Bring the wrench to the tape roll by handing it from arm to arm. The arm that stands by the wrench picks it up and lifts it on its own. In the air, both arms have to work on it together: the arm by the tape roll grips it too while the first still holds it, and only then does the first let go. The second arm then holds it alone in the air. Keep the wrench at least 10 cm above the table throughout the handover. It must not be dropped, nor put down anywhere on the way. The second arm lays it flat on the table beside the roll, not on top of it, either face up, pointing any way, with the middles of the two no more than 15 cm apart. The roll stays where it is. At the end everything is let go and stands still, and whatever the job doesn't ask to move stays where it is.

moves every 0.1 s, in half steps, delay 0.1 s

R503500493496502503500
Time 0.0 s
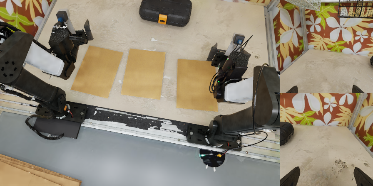C568 R584652367535524590594491466094 L426646394500512599600496500093

R503500485491502504500
R506500468479506510492
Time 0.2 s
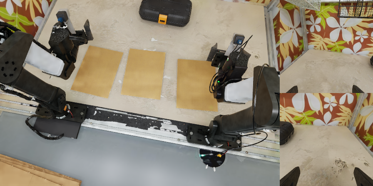C568 R584653367535525590594491466094 L426646394500512599600496500093

R510500453472508513492
R515512438457512520488
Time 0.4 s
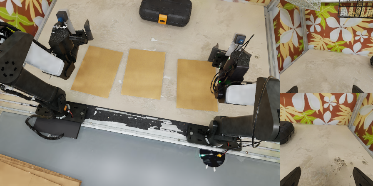C568 R584650364535527589594491466088 L426646394500512599600496500093

R519530425444514527493
R519550407429516534487
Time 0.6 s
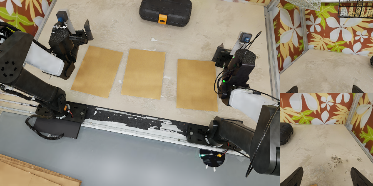C568 R586646361537532587593493463081 L426646394500512599600496500093

R516564391420518539490
R513572373413518545485
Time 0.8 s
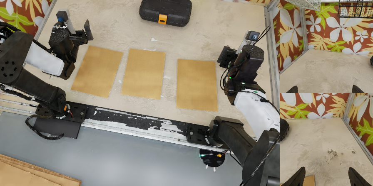C568 R589645356539545581591494459072 L426646394500512599600496500093

R509570364411518547490
R501564365417518548487
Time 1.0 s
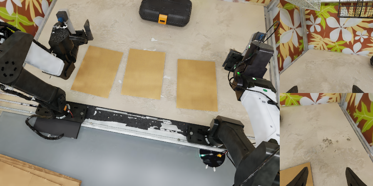C568 R592648349538562569589495455063 L426646394500512599600496500093

R493556373425516547492
R485548399440510538493
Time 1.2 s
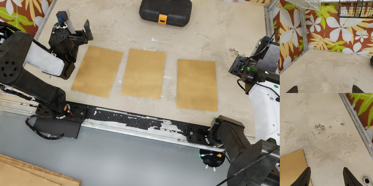C568 R594651341535577554587495450055 L426646394500512599600496500093

R483534420455504529500
R482520448473498519500
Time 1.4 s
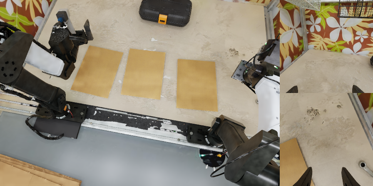C568 R595654334530586541585496447051 L426646394500512599600496500093

R486508468484496511500
R489500484491496506500
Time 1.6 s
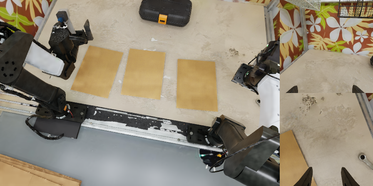C568 R594656330526590535584496447050 L426646394500512599600496500093

R492496491494496503500
R495494493
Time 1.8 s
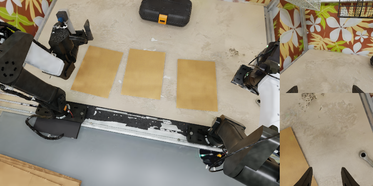C568 R593657329525591533585497447050 L426646394500512599600496500093

R495494495
R495494497
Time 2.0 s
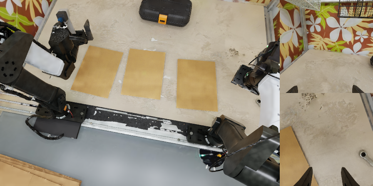C568 R593656329524591533585497447050 L426646394500512599600496500093

R497496496
hold
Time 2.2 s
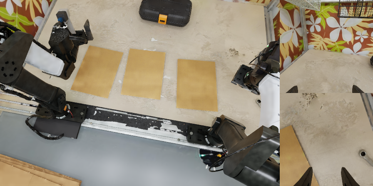C568 R593656329524592533585497448050 L426646394500512599600496500093

hold
hold
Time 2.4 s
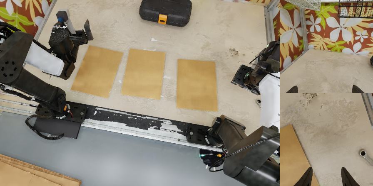C568 R592656329523592532585496448050 L426646394500512599600496500093

hold
hold
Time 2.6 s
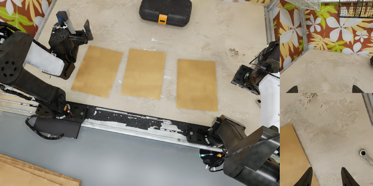C568 R592656328523592532586496448050 L426646394500512599600496500093

R506500497502514502500
R509502492501528504500
R519508480500562508500
R529512470498590513500
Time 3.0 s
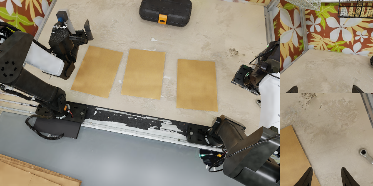C568 R593656328524592532583498444050 L426646394500512599600496500093

R539516460499614514500
R544518455497626517500
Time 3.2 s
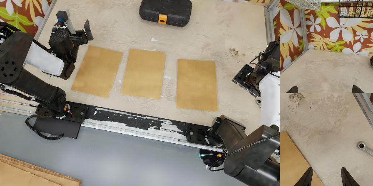C568 R595657327526593526570501428050 L426646394500512599600496500093

R548520450499634514500
R554520449496640513500
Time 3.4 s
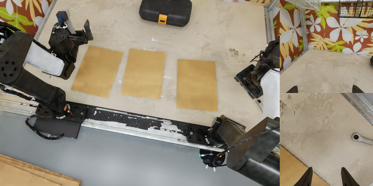C568 R598658325528594518547503412050 L426646394500512599600496500093

R553520447496642511500
R553520447496644509500
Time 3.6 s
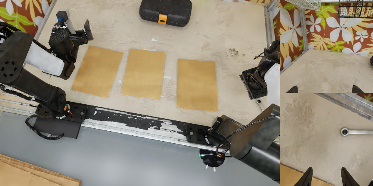C568 R602659323528596508515504401050 L426646394500512599600496500093

R555520447495644507500
R553522445493642505500
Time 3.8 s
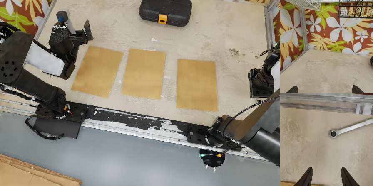C568 R607660320525597498481503402050 L426646394500512599600496500093

R553522445491638506500
R549522446489634506500
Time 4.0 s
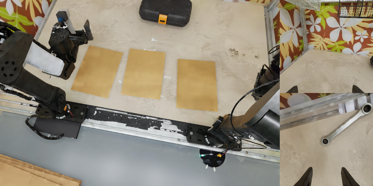C568 R613662318520598490449502414050 L426646394500512599600496500093

R541520450489620504500
R532520453487608505500
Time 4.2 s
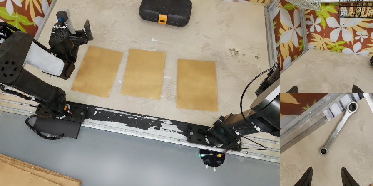C568 R619663315514598485424500435050 L426646394500512599600496500093

R515516461487582505500
R506514464487562505500
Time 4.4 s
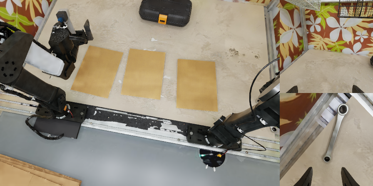C568 R623664313509598481410500456050 L426646394500512599600496500093

R493510471489538506500
R487508474489524506500
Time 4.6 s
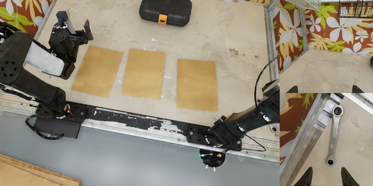C568 R625665312507598480405500468050 L426646394500512599600496500093

R485508476489514506500
R484508479489510508500
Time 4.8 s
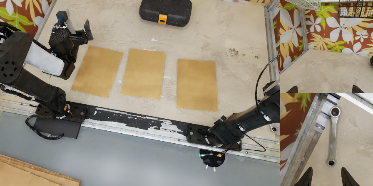C568 R625665311506598480404500473050 L426646394500512599600496500093

R484508479489508508500
R484508479489506508500
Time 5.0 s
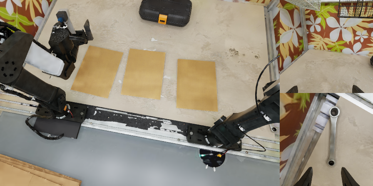C568 R625665311506598480404500474050 L426646394500512599600496500093

R486508480489504506500
R491506485493504503500
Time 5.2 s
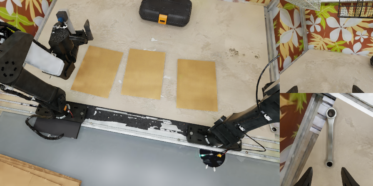C568 R624665310503598478403498475050 L426646394500512599600496500093

R496504489494502501500
R498502490
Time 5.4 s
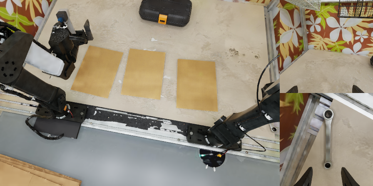C568 R624666310502597477403496476050 L426646394500512599600496500093

R499502492
R499502494
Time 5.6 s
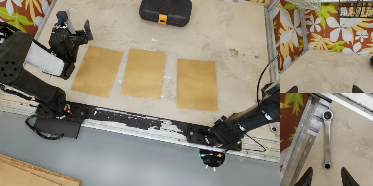C568 R624666309502597476403496477050 L426646394500512599600496500093

R497502496
R498502498
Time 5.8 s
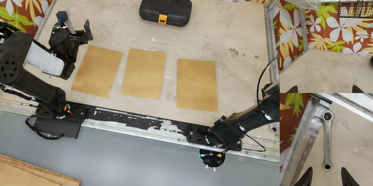C568 R624666309502597475403496477050 L426646394500512599600496500093

hold
hold
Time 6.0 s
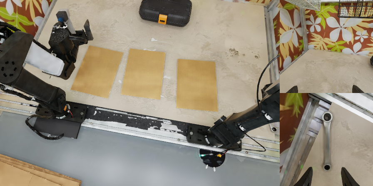C568 R623666309502597475403496477050 L426646394500512599600496500093

hold
R501516496
R500532492
R504548489
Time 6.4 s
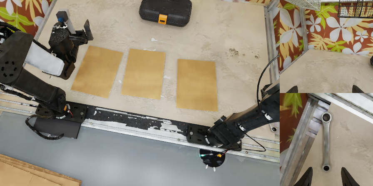C568 R623667308501597474403495477050 L426646394500512599600496500093

R513554492
R518544499503498495500
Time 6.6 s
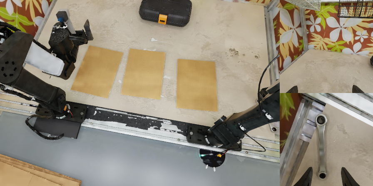C568 R621671306499596473403493478050 L426646394500512599600496500093

R521532504505496493500
R522520510507496493495
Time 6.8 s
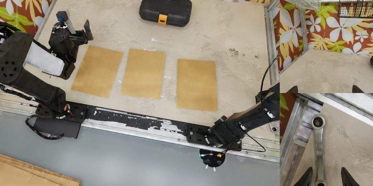C568 R621675304499596472403493479050 L426646394500512599600496500093

R518514509505496495495
R516512509505496495500
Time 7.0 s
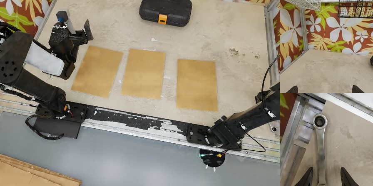C568 R622676305500596473402494479047 L426646394500512599600496500093

R512512508504496497500
R509508506504496497500
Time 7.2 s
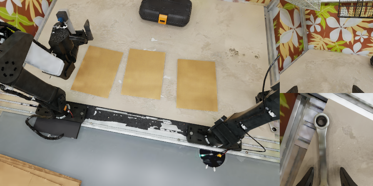C568 R623677305500596474402494479046 L426646394500512599600496500093

R509506506
R507504507
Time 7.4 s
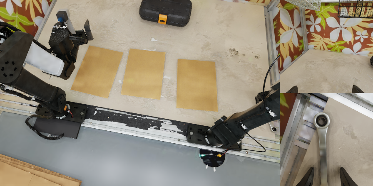C568 R623678305500596474402495479046 L426646394500512599600496500093

R507502507
R507502507
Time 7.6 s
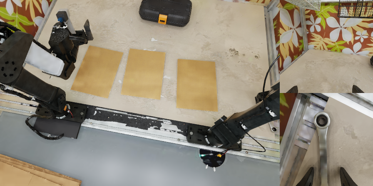C568 R623678305501597474402495479046 L426646394500512599600496500093

R507502507
R507502505
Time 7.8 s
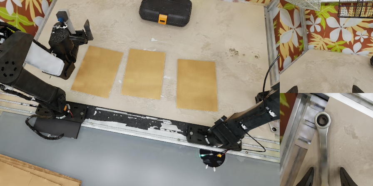C568 R623678305501597474402495479046 L426646394500512599600496500093

R505500503
R505500503
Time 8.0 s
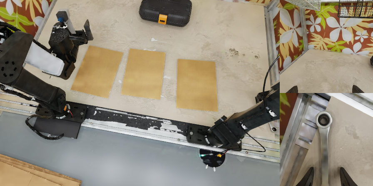C568 R623678305501597474403495478046 L426646394500512599600496500093

R505500503
R505500505502500498460
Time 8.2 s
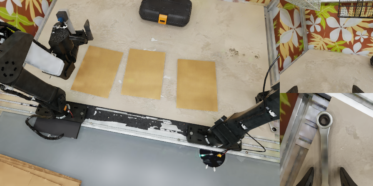C568 R623678305501597474403495477045 L426646394500512599600496500093

R505500505502500498460
R500500502502500500475
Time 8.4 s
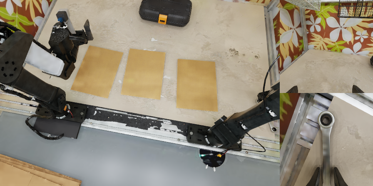C568 R624678305502597474403496477021 L426646394500512599600496500093

R498500502500500502484
R498500502500500500484
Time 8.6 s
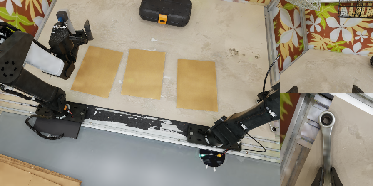C568 R624678305502597475403496477016 L426646394500512599600496500093

R498500502500500500484
R486482501502500502490 L506496497499504496500
R473464499502498502490 L511494496497508493500
R447432508518482499490 L524486489493518483500
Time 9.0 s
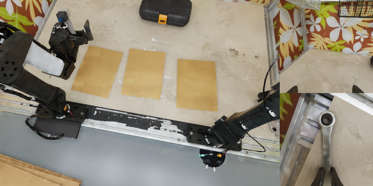C568 R624678305502597475403496477016 L426646394500513599600496500093

R426406516534468496490 L538478485491526475500
R404398532546450493490 L551478480488534468492
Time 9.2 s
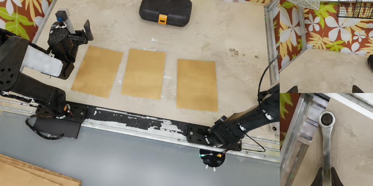C568 R621673306504598479404499474016 L428644393504513599600493497093

R396406542552442494490 L555484479481538465492
R390426551553436498490 L559490481477542464492
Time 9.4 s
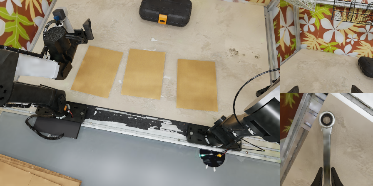C568 R615663309512599494408508463016 L431642391513514598598485489088

R388438554553434500490 L563488478475544462500
R389442561555432500490 L567488477475546462494
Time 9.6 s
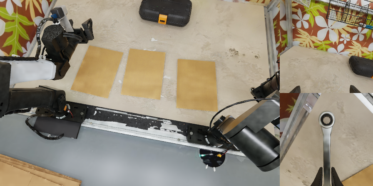C568 R607657313514599510415517451016 L435640390523516596595476481084

R390444565558430497490 L570486473475546462500
R391446569560430497490 L570480473474546460494
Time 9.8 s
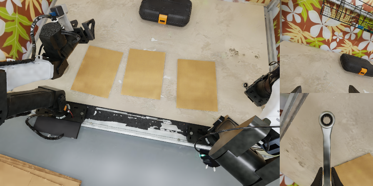C568 R599652317512596525424526440016 L439640389534519592590467473080

R391446571562430496490 L570474471476546460500
R392446575562430494490 L570466471476546460494
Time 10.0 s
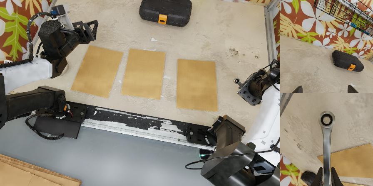C568 R590649321507591540436535432016 L444640387545521587584457467077

R397440580566432494490 L570464471479546461500
R398436584570432493490 L569460469479546461495
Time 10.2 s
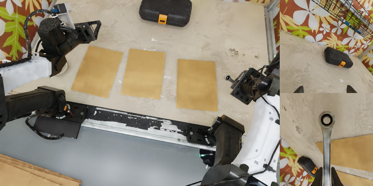C568 R581646325500585552449545427016 L449639385555522580576447462073

R400432586574434492490 L569460469479546461500
R399428588576434492490 L569464469477546462494
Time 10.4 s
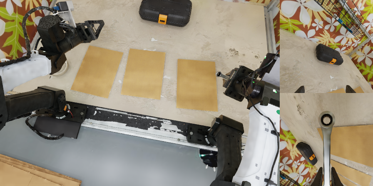C568 R572644330490578562462555426016 L455637383565520573567439458070

R399420590580434491490 L571464468477546464495
R399414590582436493490 L573458466479546463494
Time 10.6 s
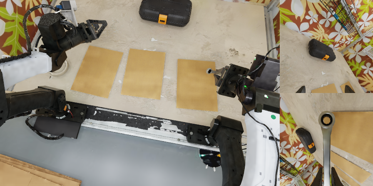C568 R564642335479569569475565428016 L459637381573520565557430457067

R399408588586436494490 L575448466483548463500
R396404587588436494490 L575444466483548463494
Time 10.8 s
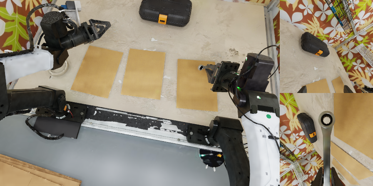C568 R556641340468559574486574434016 L464637379581519556547422458063

R393400583590436493490 L573444468483546463500
R390392578593436495490 L573444466483546463494
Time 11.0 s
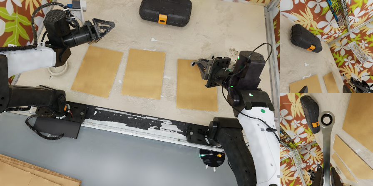C568 R549640345457550575496582442016 L470636376587515546536416459059

R389384572595438496490 L571444466485546464500
R386378566600436500490 L569444467486544466494
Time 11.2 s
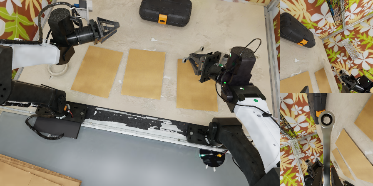C568 R541639350446542573504588452016 L476635374593511536525411463056

R383378559602436501490 L565442467487544466500
R377374551602436503490 L557444469490540469500
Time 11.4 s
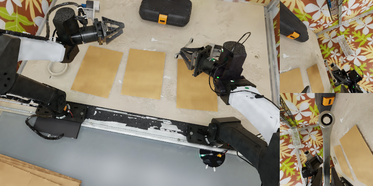C568 R533639355435534568510592463016 L482634372596506526515407467052

R374364546605436505490 L550448472493534473500
R379356541605442507490 L536452477496526478500
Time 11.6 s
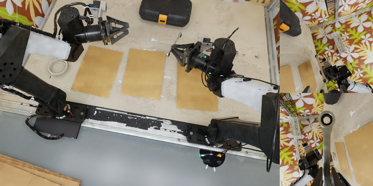C568 R524639359425526561514596476016 L487632370599501517506404471051

R389364529599448508490 L525456481501520482500
R414386508579462508490 L514466489504514487500
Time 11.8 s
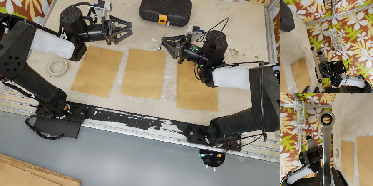C568 R515634364417515554515599494016 L490630368599497511500404474051

R435406498560474507490 L507474495504510491500
R462422491546484506490 L506478497505506495500
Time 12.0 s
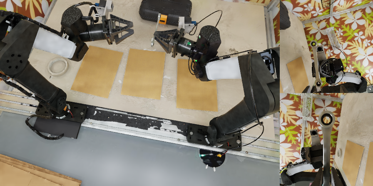C568 R508630365413508548514599508016 L491629367599494509497403474051

R476436492536490506490 L504482497505504495500
R486446492529492505490 L504484497506504497500
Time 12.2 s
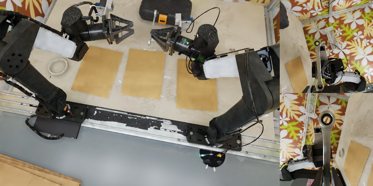C568 R506628365411505546513598514016 L491628367599494508496403474051

R488450492527494505490 L504484497506504497500
R488450492525494505490 L504486499506504497500
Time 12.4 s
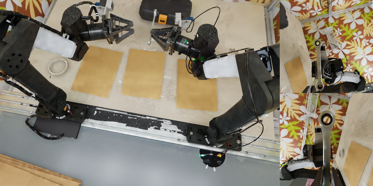C568 R506627365411505546513598516016 L491628367599493508495404474051

R489450494525494505490 L504490499
R491454494521494504490 L502496498
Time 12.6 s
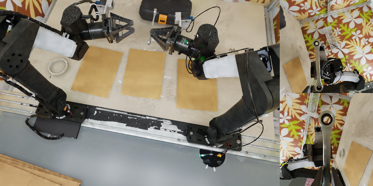C568 R505626365411503545512598518016 L491626367599492507494404472051

R495464495517496503490
R497478496511498502490 L500504500
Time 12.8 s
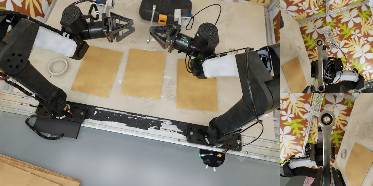C568 R504623365410500544511597523016 L491625367599491506493404471051

R499488496 L500506502
R500492498 L500504502
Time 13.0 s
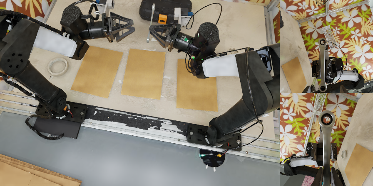C568 R504622364410498543511596526016 L491626367599491506493404471051

R502496500
hold
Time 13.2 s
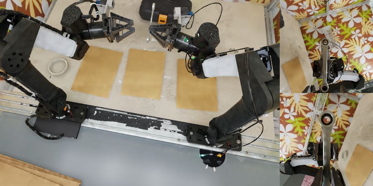C568 R504621364410498543510596527016 L491626367599492506494404472051

hold
L510496512
L523490526
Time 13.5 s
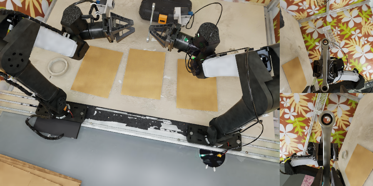C568 R504621364410498543510596527016 L491626367599492506494404472051

L548484540
L566486547500498500500
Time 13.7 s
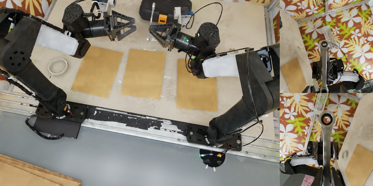C568 R504621364410497543510596527016 L494624369599491505493405471051

L571494540
L567502532498494502500
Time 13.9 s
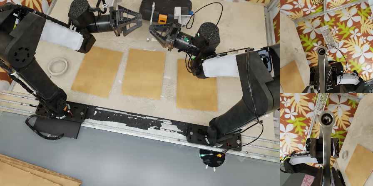C568 R504621364410497543510596527016 L500622371599490502491405470051

L547508522497492505500
L534508516499492504500
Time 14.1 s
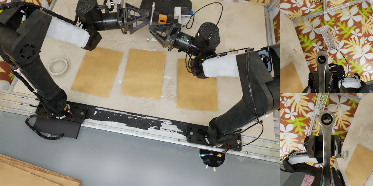C568 R504621364410497543510596527016 L505622373599490502491405470051

L515508514499490504500
L507510513498492502500
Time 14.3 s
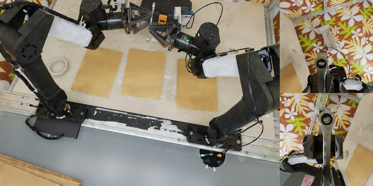C568 R504621364410497543510596527016 L508622373599490502491405470051

L503510514498492502500
L502508512498494502500
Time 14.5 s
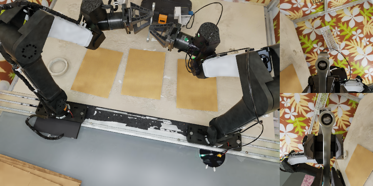C568 R504621364410497543510596527016 L508622373599491504492405471051

L502506510
L501506508
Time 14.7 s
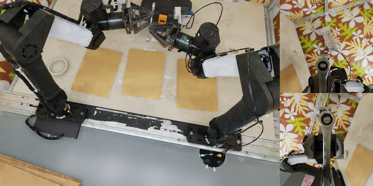C568 R504621364410498543510596527016 L508622373599491504492405471051

L501506506
L501504504
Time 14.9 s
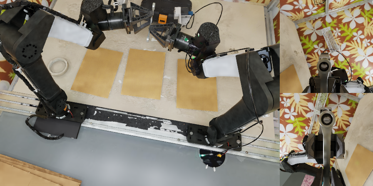C568 R504621364410498543510596527016 L508623374599491505493405471051

hold
hold
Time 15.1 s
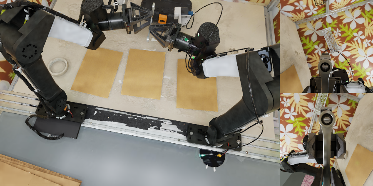C568 R504621364410498543510596527016 L508623374599492506494404471051

hold
hold
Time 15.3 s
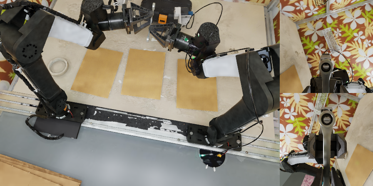C568 R504621364410498543510596527016 L508623374599492506494404471051

hold
L500498500500500500460
L500498500500500500460
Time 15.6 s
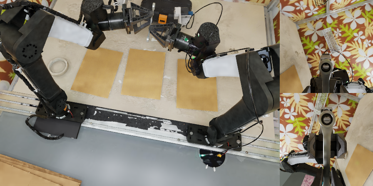C568 R504621364410498543510596527016 L508623374599492506494404471042

L500500500500500500468
L500498500500500500484
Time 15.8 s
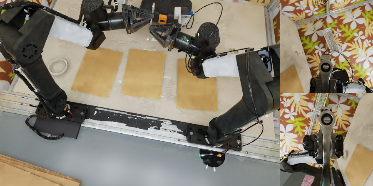C568 R504621364410498543510596527016 L508623374599492506494404471017

L500498500500500500484
L500498500500500500484
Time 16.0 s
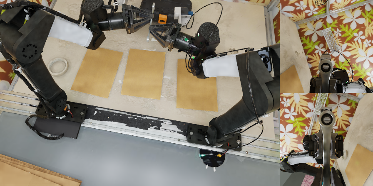C568 R504621364410498543510596527016 L508623374599492506494404471017

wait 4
R500500500500500500527
R500500500500500500527
R502500500500500500522 L478500502502500502490
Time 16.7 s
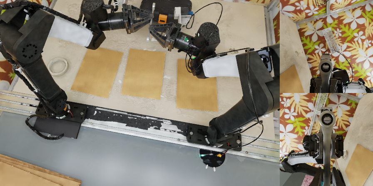C568 R504621364410498543510596527030 L508623374600492506494404472017

R504502499 L456496506507500503490
R514502497 L416500510517500515490
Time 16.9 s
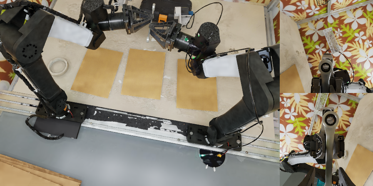C568 R504621364410498543510596527042 L508624375600493506495404472017

R521502494 L382504510525500526490
R543502490 L375506497531502533490
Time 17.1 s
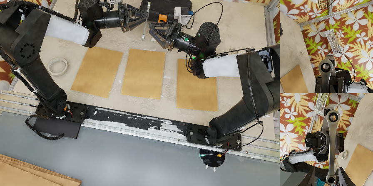C568 R505620364410497543510596527042 L501624378600497509500405469017

R558508485 L389518484530508539490
R562510484 L410538476522512541490
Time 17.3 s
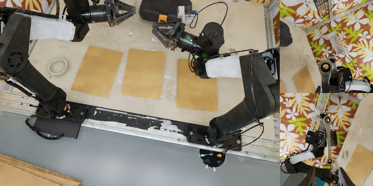C568 R508620364410497544510595528042 L490622381599503513508409460017

R556510483 L421544478518514541490
R539508482496494501500 L421542478516514542490
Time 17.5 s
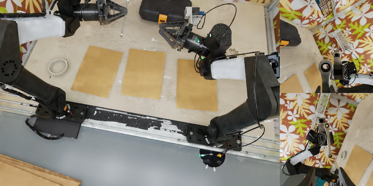C568 R514620363411497545511595528042 L483624382598513513518413454017

R525508483496494501500 L420536474518516541490
R512508486496494501500 L411536468520518543490
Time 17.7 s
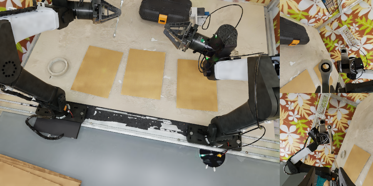C568 R517620362410497544510595528042 L476626384596524513527418450017

R504510491496496501500 L404540465521520547490
R503510493 L388554468519522557490
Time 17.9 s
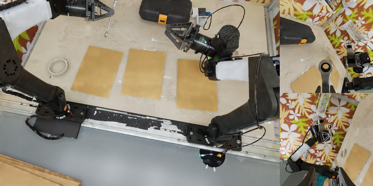C568 R518619361410496543510595529042 L469626384593533514535426443017

R504512497494500499500 L378568470518522566490
R504514497494500499500 L367578466518528574490
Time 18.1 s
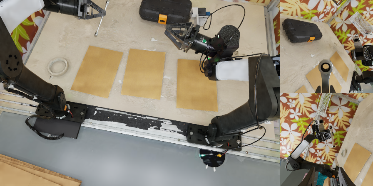C568 R518619361409496542509595530042 L460629386588546515544437436017

R504514499494500499500 L362582461517532578490
R504514499494502499500 L359584463515540579490
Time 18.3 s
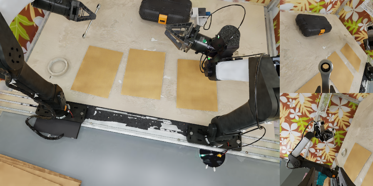C568 R518619361409496542509595529042 L449633386578561515552450430017

R502510502494502499500 L356588468513542579490
R500508502 L352596471510546575490
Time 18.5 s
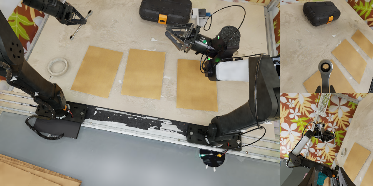C568 R518620361409497542510595528042 L437638386565574514555466424017

L351602475510548573490
L353614477506548564490
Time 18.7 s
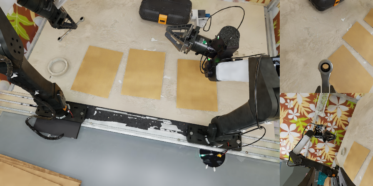C568 R518621361409498542510596526042 L426644386551585512553481417017

L358628480505546558490
L378640478499536539490
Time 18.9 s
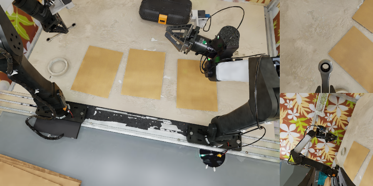C568 R518621361409498542510596526042 L414651386537592511546492411017

L399640482499526525490
L431612491498516513490
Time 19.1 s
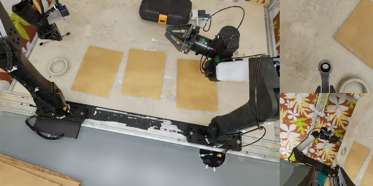C568 R518621361409498542510596526042 L405662385527596508539496408017

L458584494501510506490
L484556493500506500490
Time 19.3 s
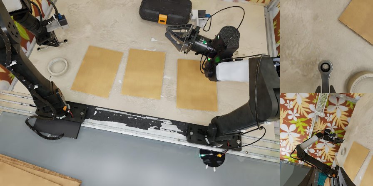C568 R518621361410498543510596526042 L399670385524597507536498407017

L498544488
L505538481495500495490
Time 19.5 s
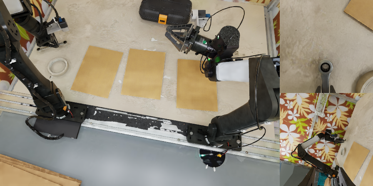C568 R519621361410498543510596526042 L397673387522597509533501406017

L508536476493498493490
L509528472491498494490
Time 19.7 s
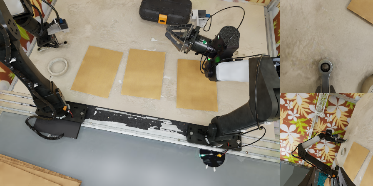C568 R519621361410498543510596526042 L397675388521597510533503405017

L509522472490496492490
L509520470488496492490
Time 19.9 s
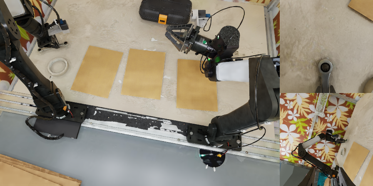C568 R519621361410498543510596526042 L396676388521597511532503405017

L511520470488496492490
L510520468488496492490
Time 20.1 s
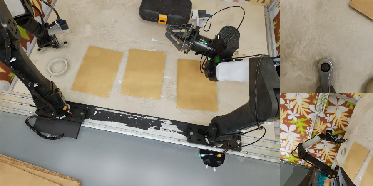C568 R519621361410498543510596526042 L396676388521597511532504405017

L510518468488496492490
L511516471488496492490
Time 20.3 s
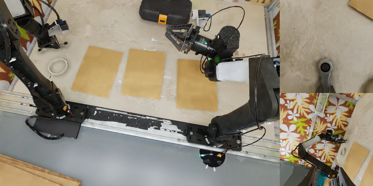C568 R519621361410498543510596526042 L397677387521597510532503405017

L509508482493498493490
L509506484493498495490
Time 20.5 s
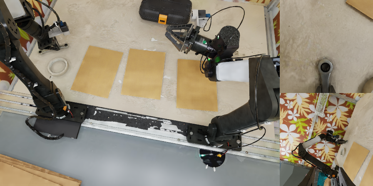C568 R519621361410498543510596526042 L397678386522597509533501406017

L509506484493498495490
L509506484493500495490
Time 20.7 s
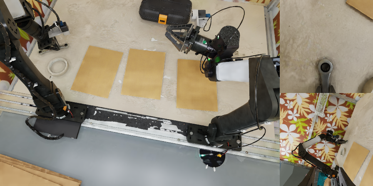C568 R519621361410498543510596526042 L397678386522597509533501406017

L508506486493500495490
L508506486493500495490
L508506486493500497490
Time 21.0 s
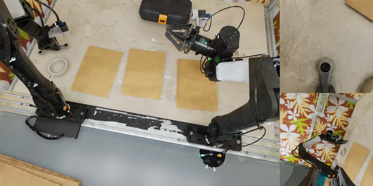C568 R519621361410498543510596526042 L397678386523597509534501406017

L508506488493500497490
L508506488493500497490
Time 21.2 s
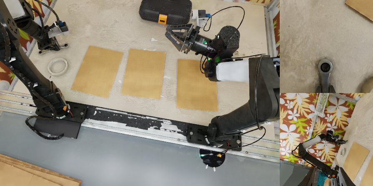C568 R519621361410498543510596526042 L397678386523597509534501406017

L504502491493500497522
L503498495493500497522
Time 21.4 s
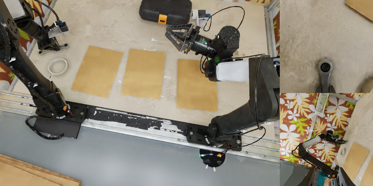C568 R519621361410498543510596526042 L397678386523597509534501406018

L503496495494500499519
L502496498
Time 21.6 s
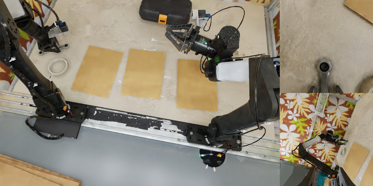C568 R519621361410498543510596526042 L397678385524597508534499406037

L498472498498500500505
L496448499498500500505
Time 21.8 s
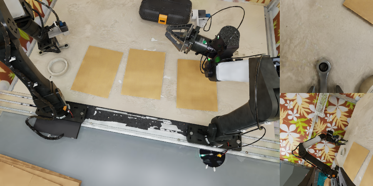C568 R519621361410498543510596526042 L397678385525597507534498406038

L479412498
L461378507507500505500
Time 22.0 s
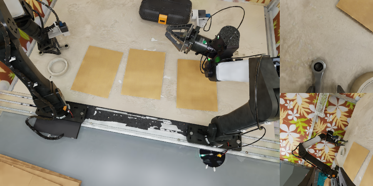C568 R519621361410498543510596526042 L398676382527596502534493406042

L455380510511502506500
L462396505514504508500
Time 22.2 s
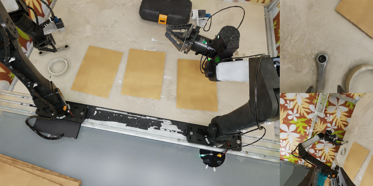C568 R519621361410498543510596526042 L395670382527596502536492407042

L480430502511506506500
L491454504509506506500
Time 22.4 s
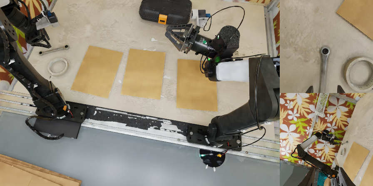C568 R519621361410498543510596526042 L392664382527596502536492407042

L490462512512506508500
L488464521514504510500
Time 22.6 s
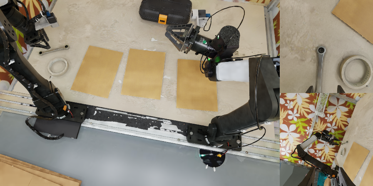C568 R519621361410498543510596526042 L393664380528596500535490407042

L486464523516504509500
L486464525516504509500
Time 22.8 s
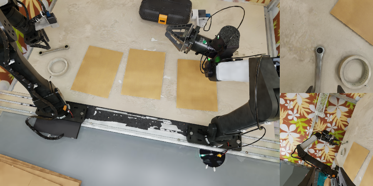C568 R519621361410498543510596526042 L393663380528596500535489407042

L488468523516502509500
L491478516512502508500
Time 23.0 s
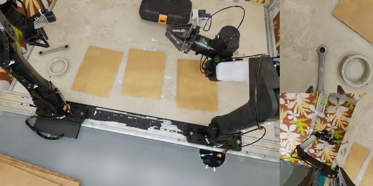C568 R519621361410498543510596526042 L392661381527596503534493406042

L495492507505500505500
L495502505
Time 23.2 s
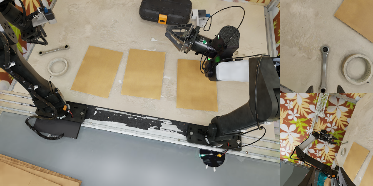C568 R519621361410498543510596526042 L392659382525597506534497406042

L495504505
L497504505
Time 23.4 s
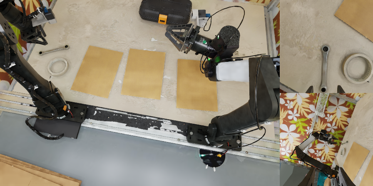C568 R519621361410498543510596526042 L391658382525597506534497406042

L499504504
L500504502
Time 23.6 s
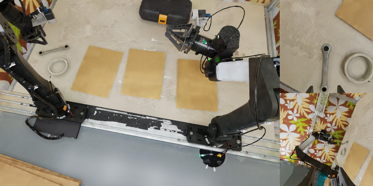C568 R519621361410498543510596526042 L391658383524597506534498406042

hold
hold
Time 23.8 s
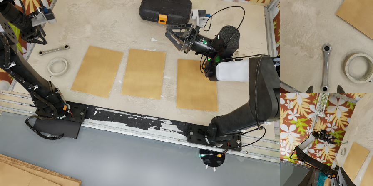C568 R519621361410498543510596526042 L391658383524597507534498406042

hold
hold
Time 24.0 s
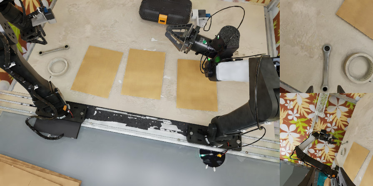C568 R519621361410498543510596526042 L391658383524597507534498406042

hold
hold
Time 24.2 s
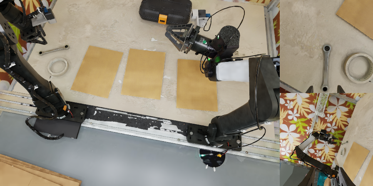C568 R519621361410498543510596526042 L391658383524597507534498406042

hold
hold
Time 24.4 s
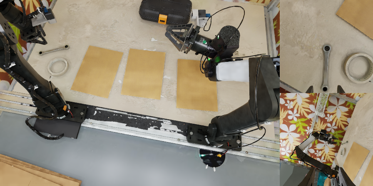C568 R519621361410498543510596526042 L391658383524597507534498406042

hold
hold
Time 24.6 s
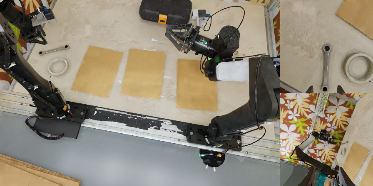C568 R519621361410498543510596526042 L391658383524597507534498406042

hold
hold
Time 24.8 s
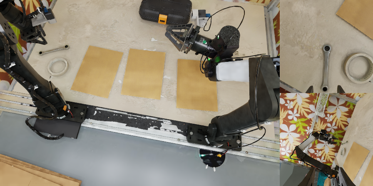C568 R519621361410498543510596526042 L391658383524597507534498406042

hold
hold
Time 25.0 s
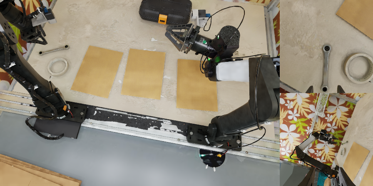C568 R519621361410498543510596526042 L391659383524597507534498406042

done
